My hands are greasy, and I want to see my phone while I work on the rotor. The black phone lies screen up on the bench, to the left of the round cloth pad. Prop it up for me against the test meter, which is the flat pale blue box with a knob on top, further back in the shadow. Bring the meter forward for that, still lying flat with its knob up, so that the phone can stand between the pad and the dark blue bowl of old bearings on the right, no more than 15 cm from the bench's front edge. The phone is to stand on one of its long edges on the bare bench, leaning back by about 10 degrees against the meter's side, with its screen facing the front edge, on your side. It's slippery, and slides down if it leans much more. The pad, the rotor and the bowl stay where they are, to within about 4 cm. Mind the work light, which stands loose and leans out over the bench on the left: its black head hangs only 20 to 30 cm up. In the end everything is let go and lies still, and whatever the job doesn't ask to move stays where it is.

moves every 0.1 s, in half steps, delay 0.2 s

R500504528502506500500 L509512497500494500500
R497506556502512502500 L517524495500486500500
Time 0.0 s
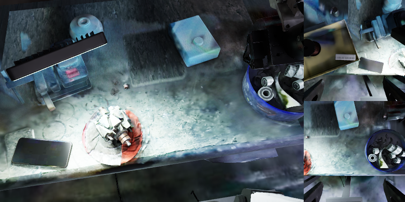C563 R559605326495588547599499514092 L394602303494587548599499515092

R494512580504518503490 L530534487500478500500
R490508588506520503490 L541532482500472500500
R490498588510524502495 L542536480500466500500
R496486564512520502500 L526524486500472500500
R492492564512520502494 L525530484498470500500
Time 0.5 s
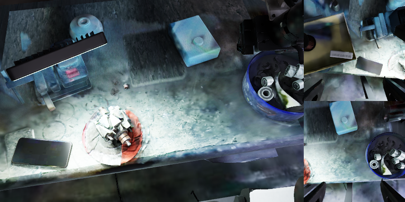C563 R558610338497589545600500507083 L398610302490588547597499524092

R489496571512520502494 L527538484498468500500
R483504584512520504500 L535546481498464500500
R490504563508518503500 L523528483500470500500
R488506561508518503494 L521528483500468502500
R483504568512518502494 L523536485500466502500
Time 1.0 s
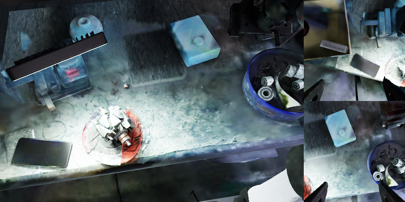C563 R556615352501588547600501496077 L406618299484589544592498539092

R477512581512520502500 L531546481498462502500
R483510560508516501500 L517530482500468502500
R483512558508518501494 L515530484500464502500
R480512564510518502494 L519534485501464504500
R474522575510518504500 L527544482500460502500
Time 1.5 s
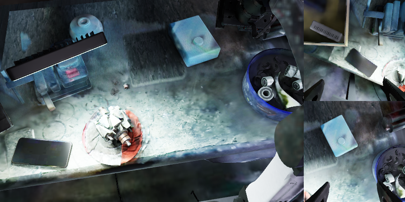C563 R553622363504588547599502487070 L412627297478589539584498554092

R481518556506516503500 L515528484501466504500
R482522552506516501495 L512528486503464505500
R477522557510516502495 L518534487503462505500
R471532566510516502500 L525542484501460504500
R478526549506514501500 L512528488503466505500
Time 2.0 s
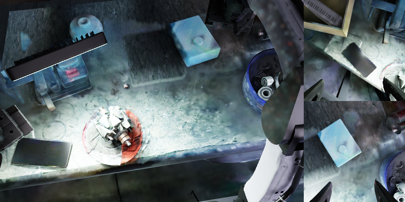C563 R549631373508588546598503478063 L419635294472590533574499567092

R478530547506514501500 L512528488505464505500
R476530551508514499500 L518534489505462505500
R471540556508516499500 L525542486503460505500
R477532543506512501500 L512528490505464505500
R482538536502512500494 L513530496505464507500
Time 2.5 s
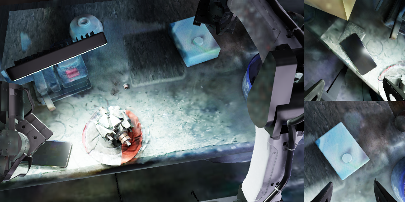C563 R544641382511588545596503471062 L426644291468591525562500579092

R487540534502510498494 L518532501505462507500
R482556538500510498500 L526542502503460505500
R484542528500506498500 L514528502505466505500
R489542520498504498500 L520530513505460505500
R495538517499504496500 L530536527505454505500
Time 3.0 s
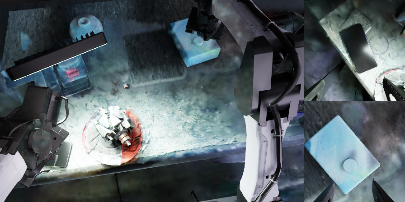C563 R541655386514591540594501466056 L432652290463591517546502589092

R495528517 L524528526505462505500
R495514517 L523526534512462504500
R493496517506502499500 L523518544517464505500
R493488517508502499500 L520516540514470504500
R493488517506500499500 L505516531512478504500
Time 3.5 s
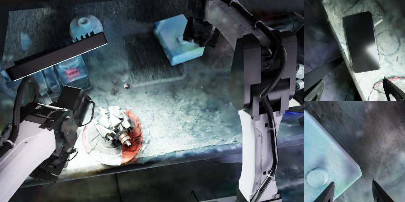C563 R541664386515593535594498465056 L438662292459591505525506597092

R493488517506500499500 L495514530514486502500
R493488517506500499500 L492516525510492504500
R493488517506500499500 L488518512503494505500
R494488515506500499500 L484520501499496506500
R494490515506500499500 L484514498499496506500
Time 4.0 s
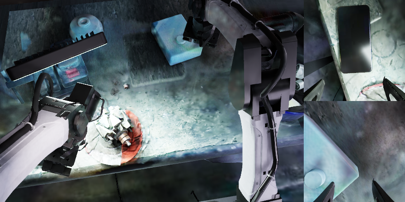C563 R541663386515592535594498465056 L440667297459591506515500599092

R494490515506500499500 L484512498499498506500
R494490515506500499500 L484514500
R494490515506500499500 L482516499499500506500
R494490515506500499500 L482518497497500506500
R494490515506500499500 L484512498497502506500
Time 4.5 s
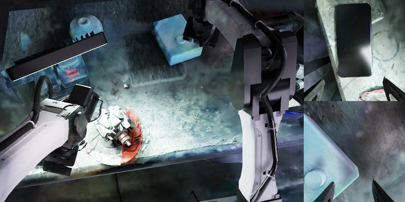C563 R541663386515592535594498465056 L439670297460591506512499599092

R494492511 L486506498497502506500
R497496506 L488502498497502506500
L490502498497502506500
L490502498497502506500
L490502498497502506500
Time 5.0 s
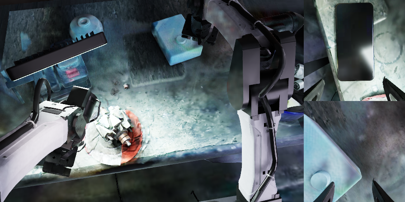C563 R540662388516591537594498465056 L438672297459591505512500599092

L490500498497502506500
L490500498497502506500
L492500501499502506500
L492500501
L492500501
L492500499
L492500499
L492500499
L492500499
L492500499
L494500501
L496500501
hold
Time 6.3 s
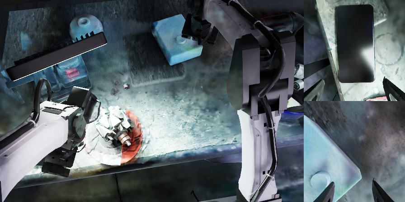C563 R540662388516591538594498465056 L437672297458591505512501599092

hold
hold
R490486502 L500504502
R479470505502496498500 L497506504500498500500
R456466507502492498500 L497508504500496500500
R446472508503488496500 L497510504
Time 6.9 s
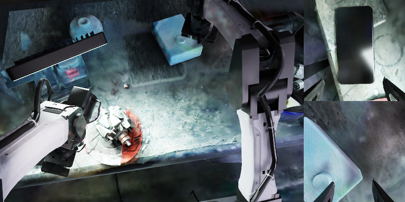C563 R540661389516591539594499465056 L437672297457590505513501599092

R446484506503488496500 L499508506500496500500
R457502501501490496500 L497506504
R470508499498494498500 L497504504
R478512501498494498500 L499502506502496498500
R482510499 L499502504
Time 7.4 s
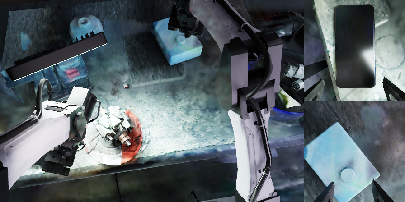C563 R529656392513589544596500472056 L436674298457590503511502599092

R486506498 L501502504
R492508499 L501500504
R498514498
R501520496 L504498503
R503526494 L504500503
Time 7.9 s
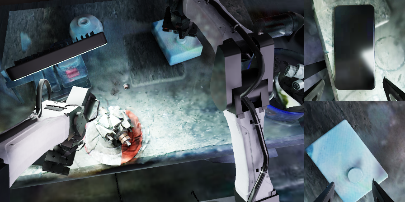C563 R525657392512589544596500474056 L436675298457590503510502599092

R504528488494498497500 L503498505
R504528485493498495500 L504498503
R504522485492498497500 L504498503
R504520486494498497500 L504498503
R504520486494498497500 L504498503
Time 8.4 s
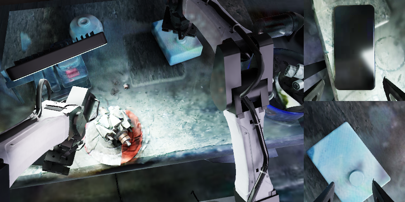C563 R525658394512588546596500474056 L436675298457590503510502599092

R504518485492498497500 L504498503
R504516485492498497500 L504498503
R504514486494498497500 L503498505
R504514486494498497500 L503498505
R504514486494498497500 L501498504
R504514486494498497500 L501498504
R504514485494498497500 L503498505
R504510488 L504500503
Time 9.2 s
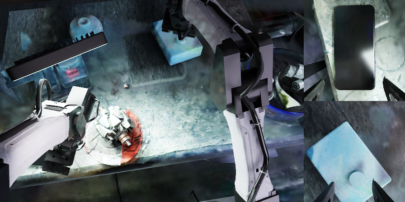C563 R525659393512588546596500474056 L436675298457590503510502599092

R503500494 L503500505
R501494496
R501494496
R501494496
R501494496
R501494496
R501494496
R501494496 L502498502
R501494496 L502498502
R500490498 L502498502
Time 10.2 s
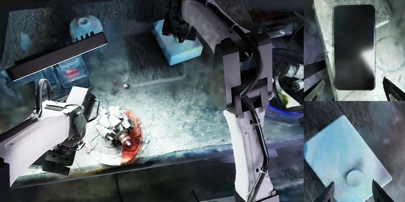C563 R525661392513589544596499474056 L436675298457590503510502600092

R500488500 L502498502
R500488500 L502498502
R500488500 L502498502
R500506498502500500495 L493516503
R498524498502500500495 L485534504
R499532494 L481544491
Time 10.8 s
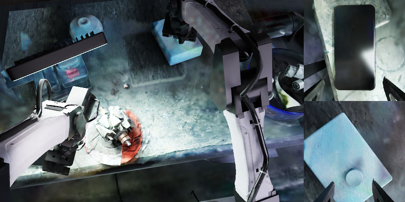C563 R525662392513589543597498474055 L436675299457590504510501600092

R499528496 L482548473488502502500
R500518498 L488540472488502502500
R501522492 L491542468488500500500
R500500500500500500500 L500500500500500500500
L500500500
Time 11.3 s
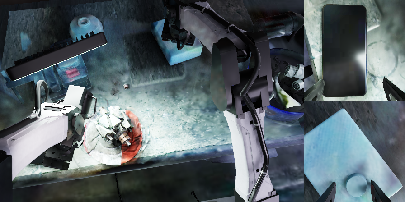C563 R525667393513588546597499474051 L434677303456589509511495599092

L500492498
L502492500
R504506499500500500495 L503476507509500495500
R506512499500500500495 L500460512517500493500
R507512497 L498460512517500493500
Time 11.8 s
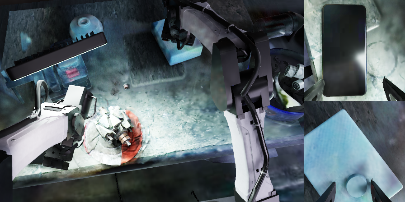C563 R525667393513588546597500474050 L434677303456589509511495599092

R509512493496500499460 L493480495507500495500
R509512493496500499460 L491502478496500497500
R503514492496500501468 L490510470492502499500
R501514492495500503468 L491512468490502498500
R501514492495500503468 L489512468490502498500
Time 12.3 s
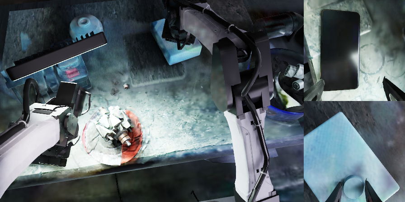C563 R525667394514587548597499474034 L433672305458589516508486599092

R501514492 L490510470492502499500
R501514492 L495508479494504499500
R501514492 L502504490496504499500
R501514492 L502502490496504499500
R501514492 L500502490496504499500
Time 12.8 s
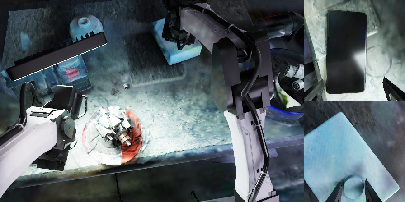C563 R525667394514587548597499474034 L432673302459590514508489599092

R501514492 L500502490
R501512494 L500502490
R499512494 L500502490
R499512494 L500502490
R499512494 L500502490
R499512494 L499502492
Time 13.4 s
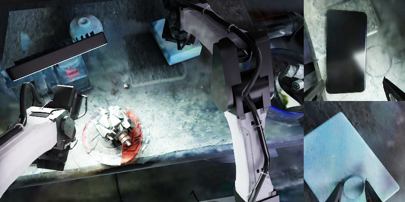C563 R525667393514586548597499474034 L432673302459590514509489599092

R499512494 L499502492
R497512493 L499502492
R499512494 L499502492
R499512494 L499502494
R499512494 L499502494
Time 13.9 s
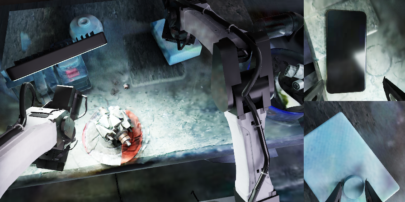C563 R525667393514586548597499474034 L432673302459590514510489599092

R499512494 L499502494
R499512494 L499502494
R497512493 L499502494
R499512494 L499502494
R499510496
R497512495
R497512495
R497510495
R497510495 L499512494491500503500
R499510496 L498526486486500502500
R497510495 L499532482481500503500
R497510495 L497534481481500503500
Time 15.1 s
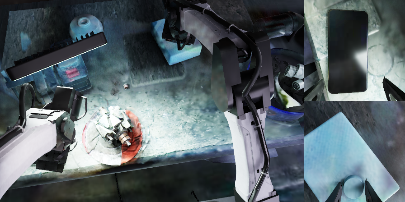C563 R525667393514586548597499474034 L432674301459590512510491599092

R497510495 L499528484483500503500
R497510495 L498526486486500502500
R497512495 L498520488488500502500
R499510496 L500518490490500502500
R499510496 L499514492491500503460
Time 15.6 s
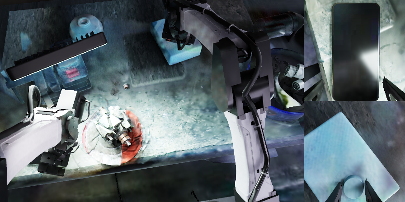C563 R525667393514586548597499474034 L432679298458591504510500600092

R497510495 L499510494494500501460
R497510495 L499508496496500501460
R497510495 L501508496496500501460
R497510495 L501508496494500501460
R502510490496492501490 L501498494
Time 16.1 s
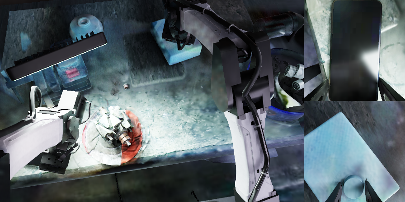C563 R525667393514586548597499474034 L432680298458591503510502599077

R502508486496484501490 L503486494
R510506473496470499490 L510458498498500500490
R516502464496458499490 L519432507
R515504470494466499490 L518436529512500500490
R517500470494464497490 L521426544522502499490
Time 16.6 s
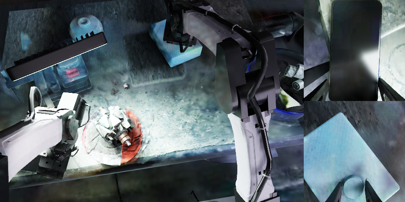C563 R525667391509586550599500483034 L432678292458591495510510599077

R515500468497462495490 L523418532520504499490
R515498468499464496490 L524418526521504497490
R518498464499462496490 L527412533527506494490
R520496463499458496490 L529408525528508492490
R520496465501462494490 L527414522525508494490
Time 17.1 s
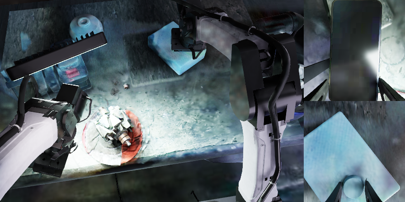C563 R528667384497587548600501504034 L436665293461592501514505599077

R520496463501460494490 L529410523528510490490
R519498456501458494490 L529408519528512490490
R518496462503462494490 L525416518526510490490
R519496454503458494490 L531422523530514489490
R521496447503452492490 L537430524530518487490
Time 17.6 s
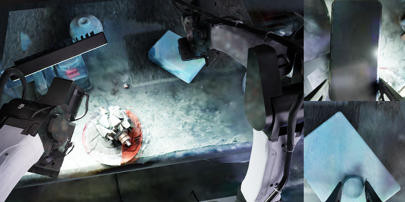C563 R530667376485588545596503527034 L441650292468594514519492598077

R522496435503446492490 L543436523533522485490
R521494430505444493490 L545440525535522483490
R522494426505442493490 L547446526535522481490
R520494422505440493490 L547450526535524481490
R518494422507442493490 L548458520533524483490
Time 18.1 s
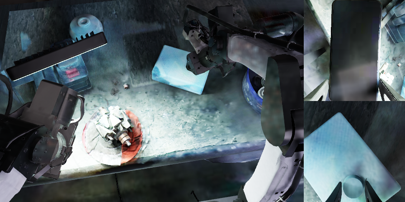C563 R534667364471587539585504553033 L447641293481592534528472592077

R516494424507444493490 L546468515531524485490
R513492429507448493490 L558476517529524484490
R512492433509450493490 L568480521527524484490
R512492447509458493490 L579486525527524484490
R510492459509466493490 L583490527527520482490
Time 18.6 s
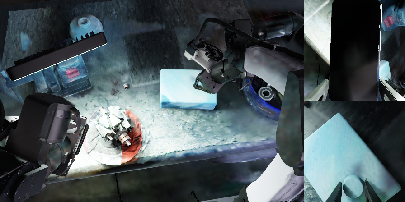C563 R536667347459587527564506577033 L457634297499583556536448577077

R509492479509476493490 L558492517518512487490
R509490491509484493516 L556490519518510487490
R508488499509490491516 L567486525525512486490
R510488504509494491514 L555486521520510489490
R512476514512496490500 L554492519518508491490
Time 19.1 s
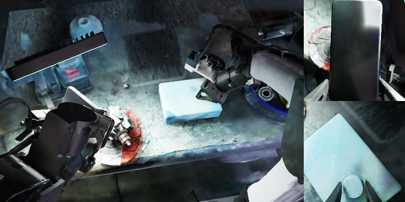C563 R537667340454587520551507586041 L472634301517572567540433562077

R512466514512496490500 L562490528524508488490
R512466514512498490500 L551488522520506489490
R513442520511502492500 L550498518517506493490
R514418526509506491500 L561498524522508489490
R513418534515506492500 L553494521518508491490
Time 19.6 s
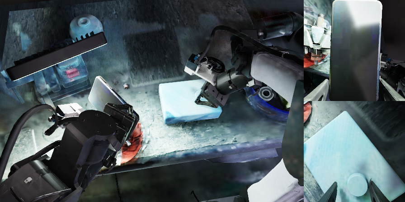C563 R536667337454587516550510586048 L485633304531561573539422549077

R515402549517514495505 L550512514515506494490
R516394543509522495505 L562518516517508493490
R517396545511524496500 L561518514515508494490
R515396545510528498500 L559526511512506498490
R515396533507530497500 L565524512517506495490
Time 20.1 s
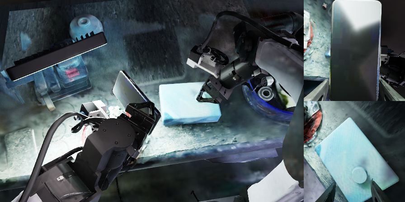C563 R537657335454588510555519581052 L498636308542549577535413536077

R513400534509528497500 L561520512517504495490
R501406516507530497505 L559530509514504498490
R491412495504532499505 L565530512517506497490
R489418490507528497500 L557524511515506496490
R476420482507528497500 L543522507512504500490
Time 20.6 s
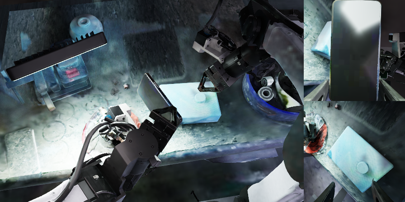C563 R537647334454589508568529567056 L511643309549539578531409526077

R470426469504528499500 L535512508510502500490
R472434469504528499500 L531504507510502498490
R465450466502526498500 L521498505508500499490
R455468465498526498500 L513490506508498499490
R449490480501520496500 L509486505506498499490
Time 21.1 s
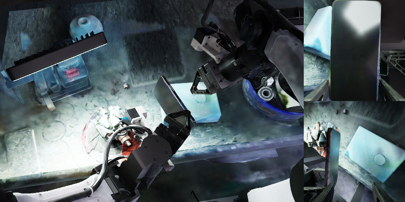C563 R530637326453588509577536552057 L519649310553534577530407521077

R457502501507516493500 L509484505506498499490
R469504515513512492500 L509484505506498499490
R483506520513508492500 L509484505506498499490
R490504523515506492500 L509484505506498499490
R494502525517504493500 L509484505507498497490
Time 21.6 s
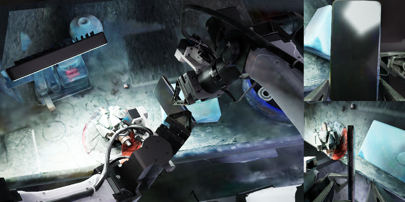C563 R519641320453588506581540543057 L519649310553534577531407520077

R494502523517502493500 L509484505506498499490
R496498524517502493500 L509486505506498499490
R496498526515502492500 L509486505507498497490
R496496526517500495500 L509486505
R496500528517500495500 L510486504
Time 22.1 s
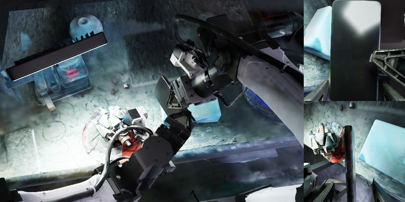C563 R517645320454589507582539542057 L519649310553534578531407520077

R498498526515500492500 L510488504
R500492524515500492500 L508488503
R502486525515500492500 L507488505
R502484525517500495500 L507488505
R502484527517500495500 L507488505
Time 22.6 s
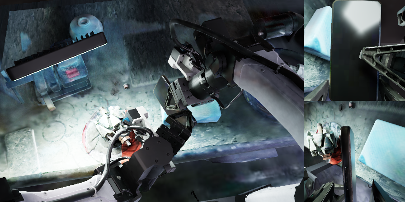C563 R516647320454589507582539541057 L519648310553533578531407519077

R502484525517500495500 L507488505
R502484525517500495500 L507488505
R502484525517498495500 L507488505
R502482525517498495500 L508490503
R502482525517498495500 L508490503
R502482527517498495500 L506490503
R502482525517498495500 L506490503
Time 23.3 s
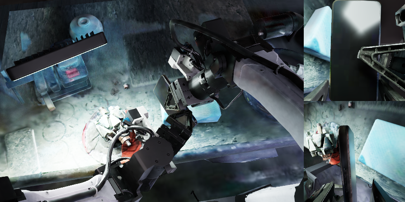C563 R516647320454589507582539541057 L520648311552533579530407518077

R502482525517498495500 L506488503
R502482525517498495500 L506488503
R501474535521500493500 L506488503
R501466543528500492500 L506488503
R500466540526500492500 L508488503
R500466536523500494500 L506488503
R500470528519500497500 L506488503
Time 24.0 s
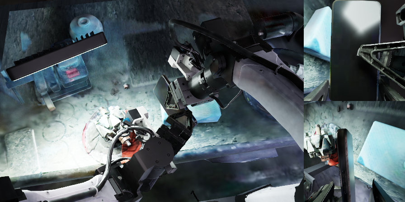C563 R516647321456589509583537542057 L520648311552533579531407518077

R499474522514500498500 L506490503
R499478518512498500500 L506490503
R498480514510498500500 L506490503
R498480514510498500500 L506490503
R498480516510498500500 L506490503
R498480516510498500500 L506490503
R498480516510498500500 L506490503
R498480516510498500500 L504492503
R498480516510498500500 L504494501
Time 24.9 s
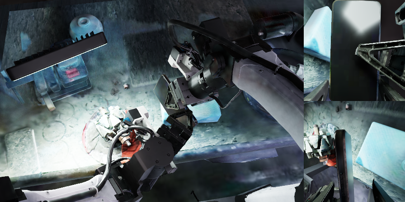C563 R516648321457590510584536542057 L520648311552532579530406518077

R498480516510498500500 L504494501
R500482514510498500500 L504494503
R500488510508498499500 L502494502
R501492506 L502496502
R501494504 L502496502
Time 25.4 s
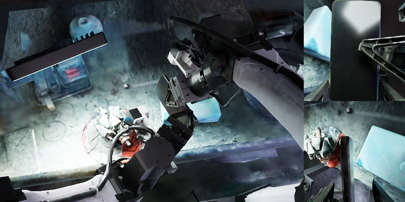C563 R516646323456589511583535543057 L520648311552532579530406518077

R501492506 L502496502
R501494506 L502496502
R501494506 L502496502
R501494504 L502496502
R501494504
R501494504
R501494504
R501494504
R501494504
R501492504
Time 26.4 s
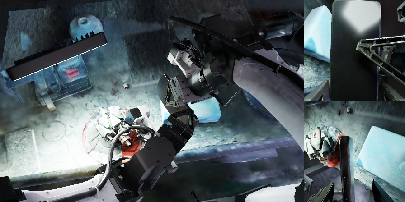C563 R516646323457589512583535543057 L520647311553531579530406517077

R500492502
R500494502
R502474502
R503454505
R504458503502502502489
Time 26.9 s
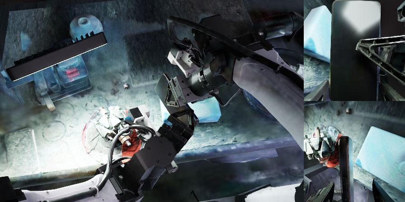C563 R516646323457589512583534544057 L521647311553531579530406517077

R504476503502502502489
R507494497498502500495
R505496497
R504496499
R506496499
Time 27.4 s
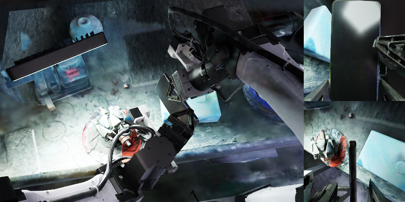C563 R516641324457589514583533545047 L521647311553531579530406517077

R505502497498502500486
R503508496498502500486
R501510496498502500493
R503510496498502500467
R503512492496502499468
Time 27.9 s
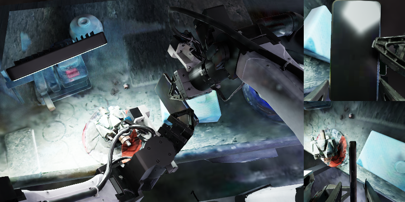C563 R516641324457589514583533545033 L521647311553531579530406517077

R503512492496502499491
R503512492496502499492
R503512492496504501492
R503512492496504501492
R503512492494504501492
R504512490494504501492
R503512492494504501492
R503510492494504501492
R503510492494504501492
R503510492494504501492
R503512492494504501492
R503512492494504501492
R503510492
R503512492
R503510492
R503510492
R503510492
R503510492 L500500500500500500515
R503510492 L500500500500500500515
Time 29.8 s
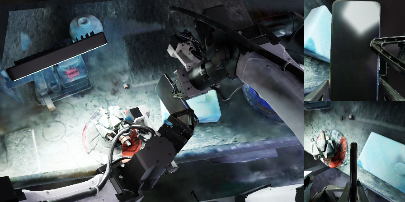C563 R516641324456589515583533546009 L521647311553531579530406517077

R503510492 L500500500500500500513
R501502496 L496506497
R499502496 L496506497
R499502496 L496506497
R499502496 L482494475
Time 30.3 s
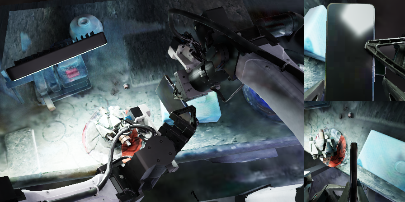C563 R516642324457589514583533545009 L521646311553531579529406517091

R499502496 L467480452
R501502496500492500492 L442470442499502508500
R507504497505486497492 L430468444500504510500
R509504497507482497492 L430488457498504514500
R511508494507474497492 L423518464496508528500
R514510490507468497492 L418530471492512535500
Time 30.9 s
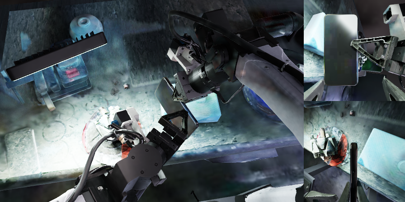C563 R516643323456589512582535546009 L513637304553531579531406516091

R512510488505464497492 L419526473495516534500
R510512485504460499492 L426524470495520534500
R508514487504456501492 L428526468494522538500
R508514489504458501492 L434524469492524535500
R506514489504456501492 L438510472495526532500
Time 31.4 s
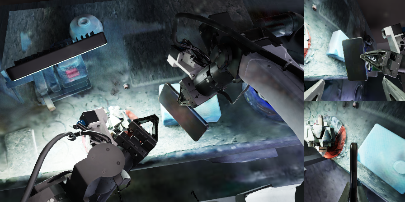C563 R519644320457590507574531560009 L495636300547543577549415518091

R506514489506456501492 L439494474497526530500
R506514489506456501492 L447490474500528528500
R508512489506456503492 L447488474500530528500
R508514487504456503492 L444490473499530530500
R508514489504458503492 L447490474500530528500
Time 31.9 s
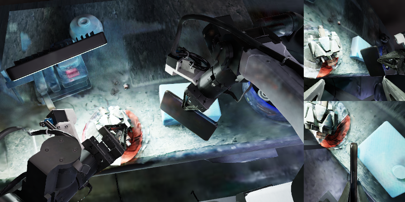C563 R522647318458591500558527577009 L476637296540556572568429518091

R508516487504452501492 L451488474500532526500
R513518484504448501492 L449490474500534528500
R515520484506444501492 L477492480501532518500
R519520485508440499492 L506494487505530509500
R516534488507440497492 L522504489500524502500
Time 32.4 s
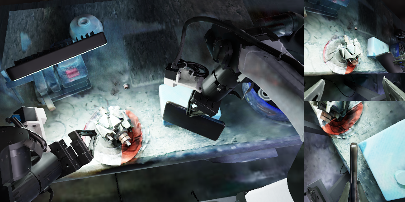C563 R525650315460591490536526590009 L459634293531566568582445517091

R516546490507438497492 L516510490496516497500
R512558502505444497492 L511510492494510497500
R509558509505452497492 L511510492492508497500
R504544513505464497492 L511510492493506495500
R503530517500476498492 L511510492493506495500
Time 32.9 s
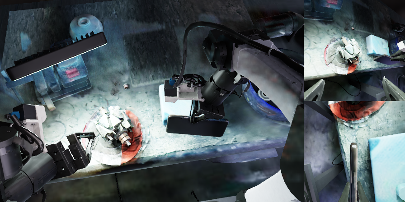C563 R527657314465592481505522597009 L460633292534565568585448507091

R501520520500486498492 L511510492493506495500
R500516528500490498492 L511510492493506495500
R497506534504492499492 L511510492493506495500
R496502536506494501492 L511510492493506495500
R497502534504496501492 L509510491495504495500
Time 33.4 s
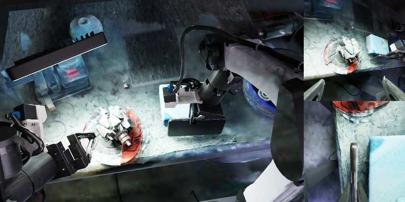C563 R528663315469592476495523597009 L460633292535565567585448507091

R497502534 L507508495494504497500
R497502534 L505508497
R497502530504496501492 L505506497
R498500526504496501492 L505504497
R499498522504496501492 L503504496
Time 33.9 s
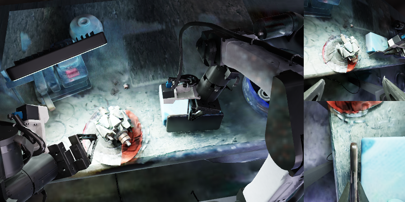C563 R527664319469592476494523597009 L461634292536566566585447506091

R499498520504496501492 L502504498
R499498520 L502504498
R499498520 L502504498
R499498520 L502504498
R499498520 L502504498
R499500520 L502504498
R499500520 L502504498
R500500512 L502504498
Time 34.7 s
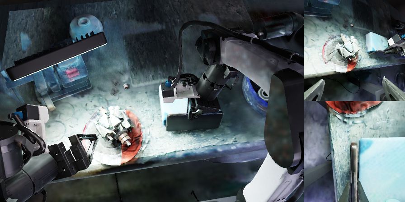C563 R527664320469592477494522597009 L461634292536566565585447506091

R502498510 L502504498
R502498512 L502504498
R500498512 L500504498
R500498510 L500504498
R500500510
R500500510
R500500510
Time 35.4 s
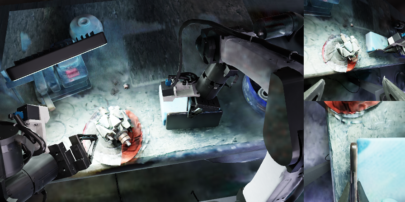C563 R527664320469592477493522597009 L461634292537566565585447506091

R500500510
R500500510
R501500508
R501498506
R501498506
R501498504
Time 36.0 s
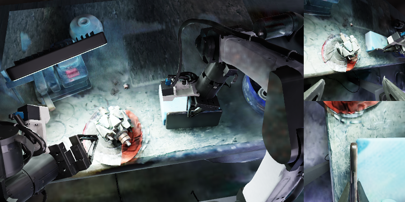C563 R527664321469592477493522597009 L461634291537566565584447506091

hold
hold
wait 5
R500496500500500500538
R500494500500500500538
R500478502500500500529
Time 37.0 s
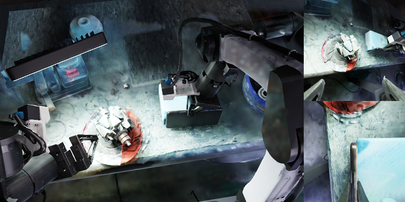C563 R527663322469592478492521598016 L461634291537567565584447506091

R500464500496500499506
R499436508504500499500
R498418512510500500500
R499398506522500501500
R500378498532500505500
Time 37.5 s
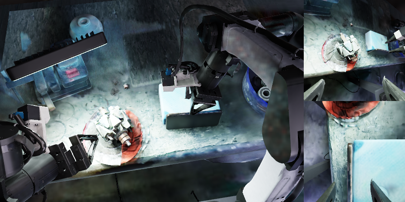C563 R527655325468593479492519598051 L461634291537567565584447506091

R499406492526500504500
R500448490516500502500
R500490488
R500504486
R500502486
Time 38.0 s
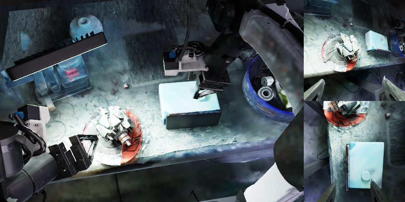C563 R527638327466594494492504600051 L461634291537567565584447506091

R500502484
R500502486
R500504486
R500502486
R500502484
R500504486
R500504486
R500502486
R505520483492500497500
R511538481488500498500
R520566477480500497495
R526588474474500496495
R518574476478500497500
R516572474478500499500
R514568476480500499500
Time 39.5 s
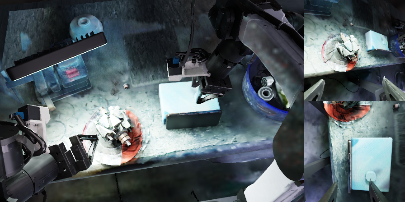C563 R530646326467594488493511599047 L461634291537567565584447506091

R514566474480500499500
R504562472484498500500
R496552471488498500500
R494542471488498500500
R492540470488500500500
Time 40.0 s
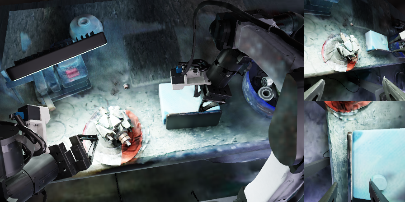C563 R532656325468593481493517598047 L461634291537567565584447506091

R492538472490500500500
R490536470490500500500
R489534470490500500500
R487534470490500500500
R485534469488500500500
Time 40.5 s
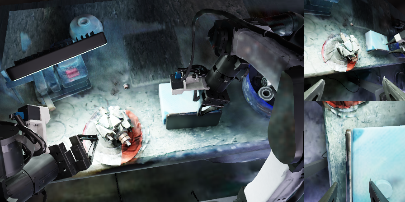C563 R532660324468593481493517598047 L461634291537567565584447506091

R487532470488500500500
R489528470488502500500
R490522470490502500500
R490518472490502500500
R490516472490502500500
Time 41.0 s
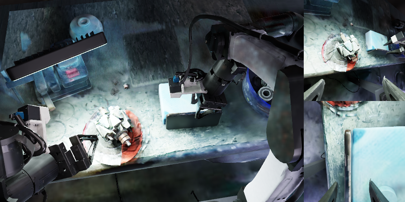C563 R532663324468593481492518598047 L461634291537567565584447506091

R490516474490502500500
R490516474490502500500
R490516474490500500500
R490516474490500500500
R490516474490500500500
R492516474490502500500
R492516474490502500500
R493512479492502501500
R493512483494502501500
R493510483494500501500
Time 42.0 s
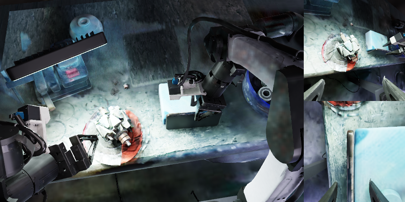C563 R531664323468593479492519598047 L461634291537567565584447506091

R493510483494500501500
R495510483494502501500
R495510483494502501500
R495510483494502501500
R495510483494502501500
R495510483494502501500
R494506487
R495502493
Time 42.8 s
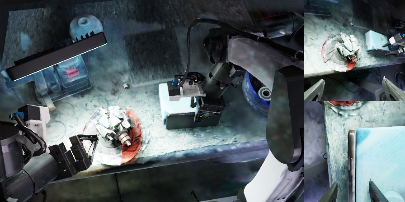C563 R531665322468592478493520598047 L461634291537567565584447506091

R496500497
hold
hold
hold
R500500500500498500460
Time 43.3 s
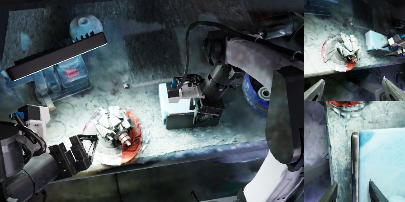C563 R530665320468592477493522597047 L461634291537567565584447506091

R500500500500498500460
R500500500500498500478
R502500498500498500492
R502500498500498500492
R502500498500498500492
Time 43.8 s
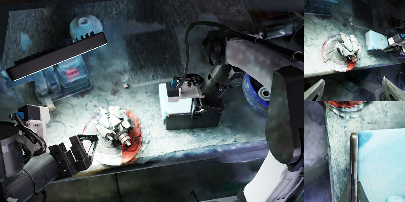C563 R530665321467592478493521597009 L461634291537567565584447506091

R501494494
R502488488
R502486486
R502484484498498500492
R503488496
R501490506
R500492514
R499496520
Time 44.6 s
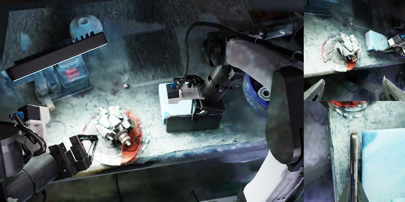C563 R530665319468591476493524597009 L461634291537567565584447506091

R499494520
R498496524
R500498528
R500498526
R501498522
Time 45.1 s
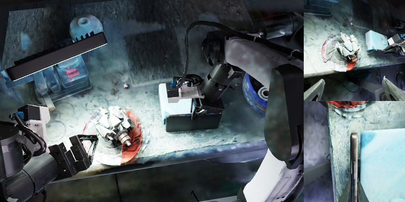C563 R530666320467591475493524597009 L461634291537567565584447506091

R501498518
R501498518
R501498518
R501498518
R501498516
R501498516
R502498512
R502498512
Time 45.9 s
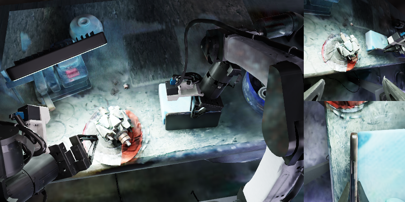C563 R530666321467591474493525597009 L461634291537567565584447506091

R502498512
R502498510
R503498509
R503498509
R501498506
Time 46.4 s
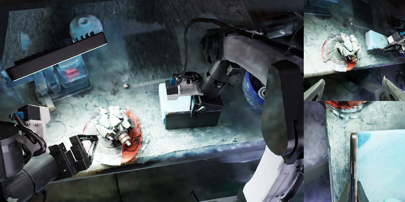C563 R530666322468591475493524597009 L461634291537567565584447506091

R501498506
R501498504
R503498505
R501498506
R501498506
R501498504
R503498505
R503498505
R501498504
R501498508504500499492
R500500512506500499492
R500500514506500499492
R502500514508500499492
R502500514508500499492
R502500510
R502500510506500499514
R503498509
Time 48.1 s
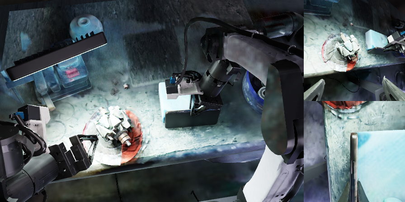C563 R530666323467591476492523597009 L461634291537567565584447506091

R503498507504500499507
R504496499
R504494499500502498522
R504492501500502498524
R504490501500502498515
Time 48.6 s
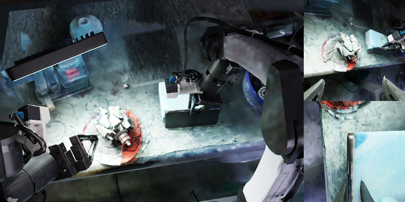C563 R529666324467592478492521598025 L461634291537567565584447506091

R504486501
R504474501498502498505
R504460501
R501434508504502499500
R500414510512502500500
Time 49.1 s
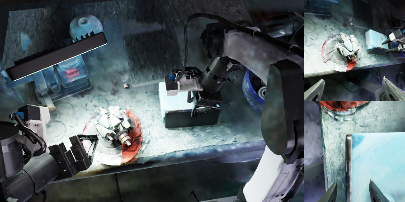C563 R529663326467592479492520598048 L461634291537567565584447506091

R503390507524502502500
R504368499534502503500
R505396495528502502500
R505440493516502500500
R506482489
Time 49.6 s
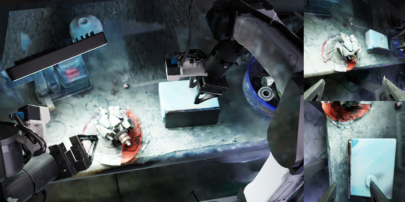C563 R529646329465593489491509599049 L461634291537567565584447506091

R506492487
R506492487
R506492487
R506492487
R506492489
R505492491
R505492493
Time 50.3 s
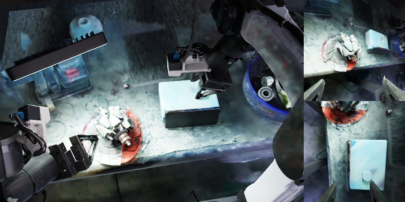C563 R529642328465593492491505600049 L461634291537567565584447506091

R505492493
R505492493
R505492493
R505492493
R503492494
R501492496
R501494496
R501496496
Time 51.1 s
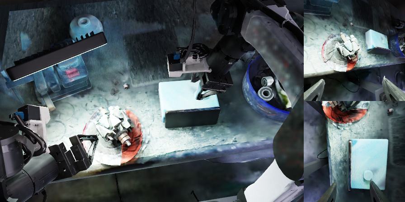C563 R529642328465593492491505599049 L461634291537567565584447506091

R501496496
R501496496
R503496496
R503496496
R501498496
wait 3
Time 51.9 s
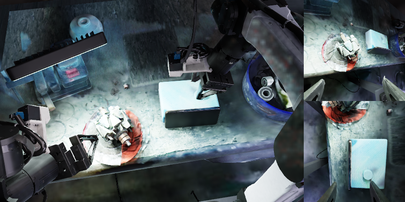C563 R529641328465594493491504600049 L461634291537567565584447506091

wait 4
R500502498
hold
R507524497494500499500
R511546496488500498500
R513572492480500497500
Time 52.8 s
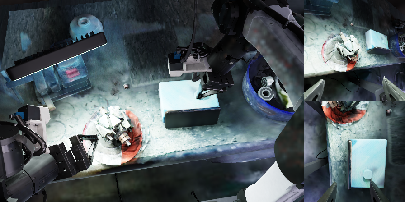C563 R529641328465594493492504600049 L461634291537567565584447506091

R516586499478500497500
R514584500478498497500
R509576497482496497500
R504566499488496498500
R503558496490496500500
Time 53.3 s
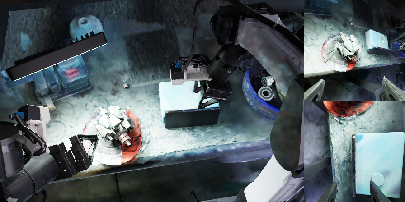C563 R531651326467593483494515599049 L461634291537567565584447506091

R499554496492496501500
R497548495494496501500
R493542495494498501500
R493540495494498501500
R495534495494498501500
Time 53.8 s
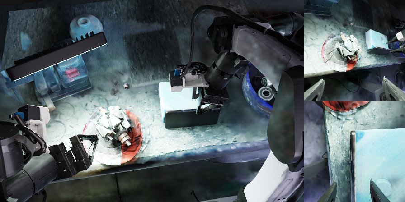C563 R532659325467593481494518598049 L461634291537567564584447506091

R493534495492498501500
R491534495492498501500
R489538494494498501500
R489534492494498501500
R489528492492498501500
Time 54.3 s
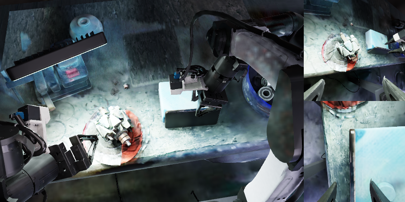C563 R532661325467593481493517598049 L461634291537567564584447506091

R491522495494498501500
R490522496494498501500
R492522497494498501500
R492522497494498501500
R492522497494498501500
R492522497494498501500
R492522497494498501500
R492516497
R494508497
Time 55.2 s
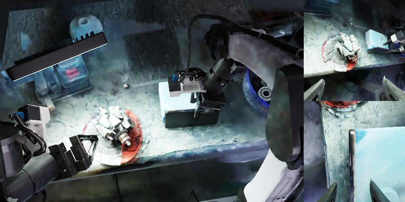C563 R531664324468593480493518598049 L461634291537567564584447506091

R496502499
R496502499
R496502499
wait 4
R498500500500500502460
R498500500500500500460
R498500500500500500474
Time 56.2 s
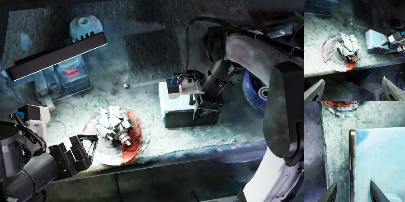C563 R530665324468592479493520598038 L461634291537567564584447506091

R500500502500500500490
R500500502500500500491
R500502502500498500492
R501502504
R501502504
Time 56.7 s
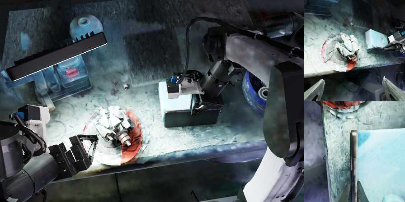C563 R530665323467592478493521597009 L461634291537567564584447506091

R501502504
R501502504
R501502504
R501502504
R501502504
R501502504
R501502504
R501502504
R501502504
R501502504
R501502504
R501502508504498499492
R500502510
R500502512506498499492
R500502514506498499492
R500502514506498499492
R500502514506498499492
R500502512
R500502510
R500502510504498499538
R500502510504498499538
R501498504502500498524
R503494507
R503494507
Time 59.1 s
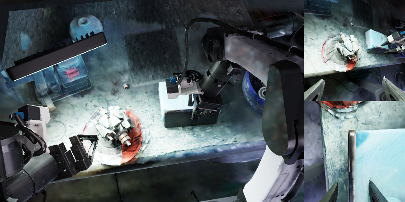C563 R530666324467592478493521598045 L461634291537567564584447506091

R503494507
R503486509
R502480510
R502466514504500499506
R502454514504500499506
R501428516510500500500
R501408520516500500500
R501380516528500502500
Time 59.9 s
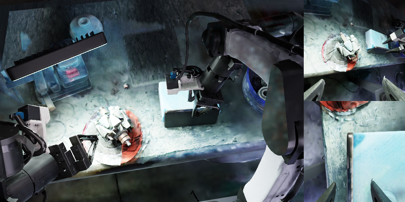C563 R529662325467592478493520598052 L461634291537567564584447506091

R502356510540500504500
R503384505534500503500
R504426503524500502500
R505470497510500500500
R505482493
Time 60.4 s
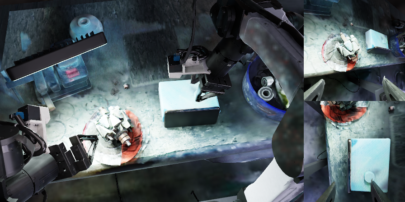C563 R529644328465593492492506600052 L461634291537567564584447506091

R505482493
R505482493
R505482493
R505482493
R503482494
R503486494
R503492496
R500496498
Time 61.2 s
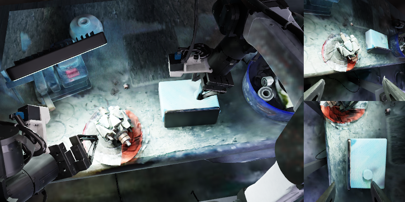C563 R529641328465593494492503600052 L461634291537567564584447506091

R500496498
R500496498
R500496498
R500496498
R500496498
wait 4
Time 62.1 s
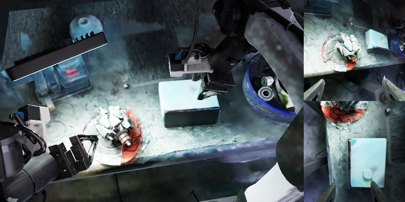C563 R530641328465594495492503600052 L461634291537567564584447506091

hold
hold
hold
hold
hold
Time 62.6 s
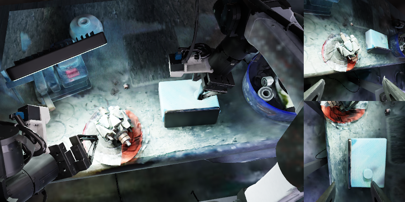C563 R530641328465594495492503600052 L461634291537567564584447506091

hold
hold
hold
hold
hold
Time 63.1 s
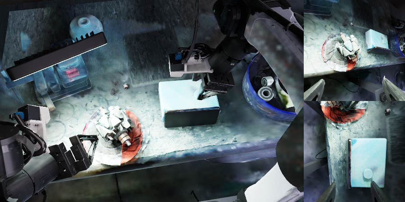C563 R530641328465594495492503600052 L461634291537567564584447506091

done
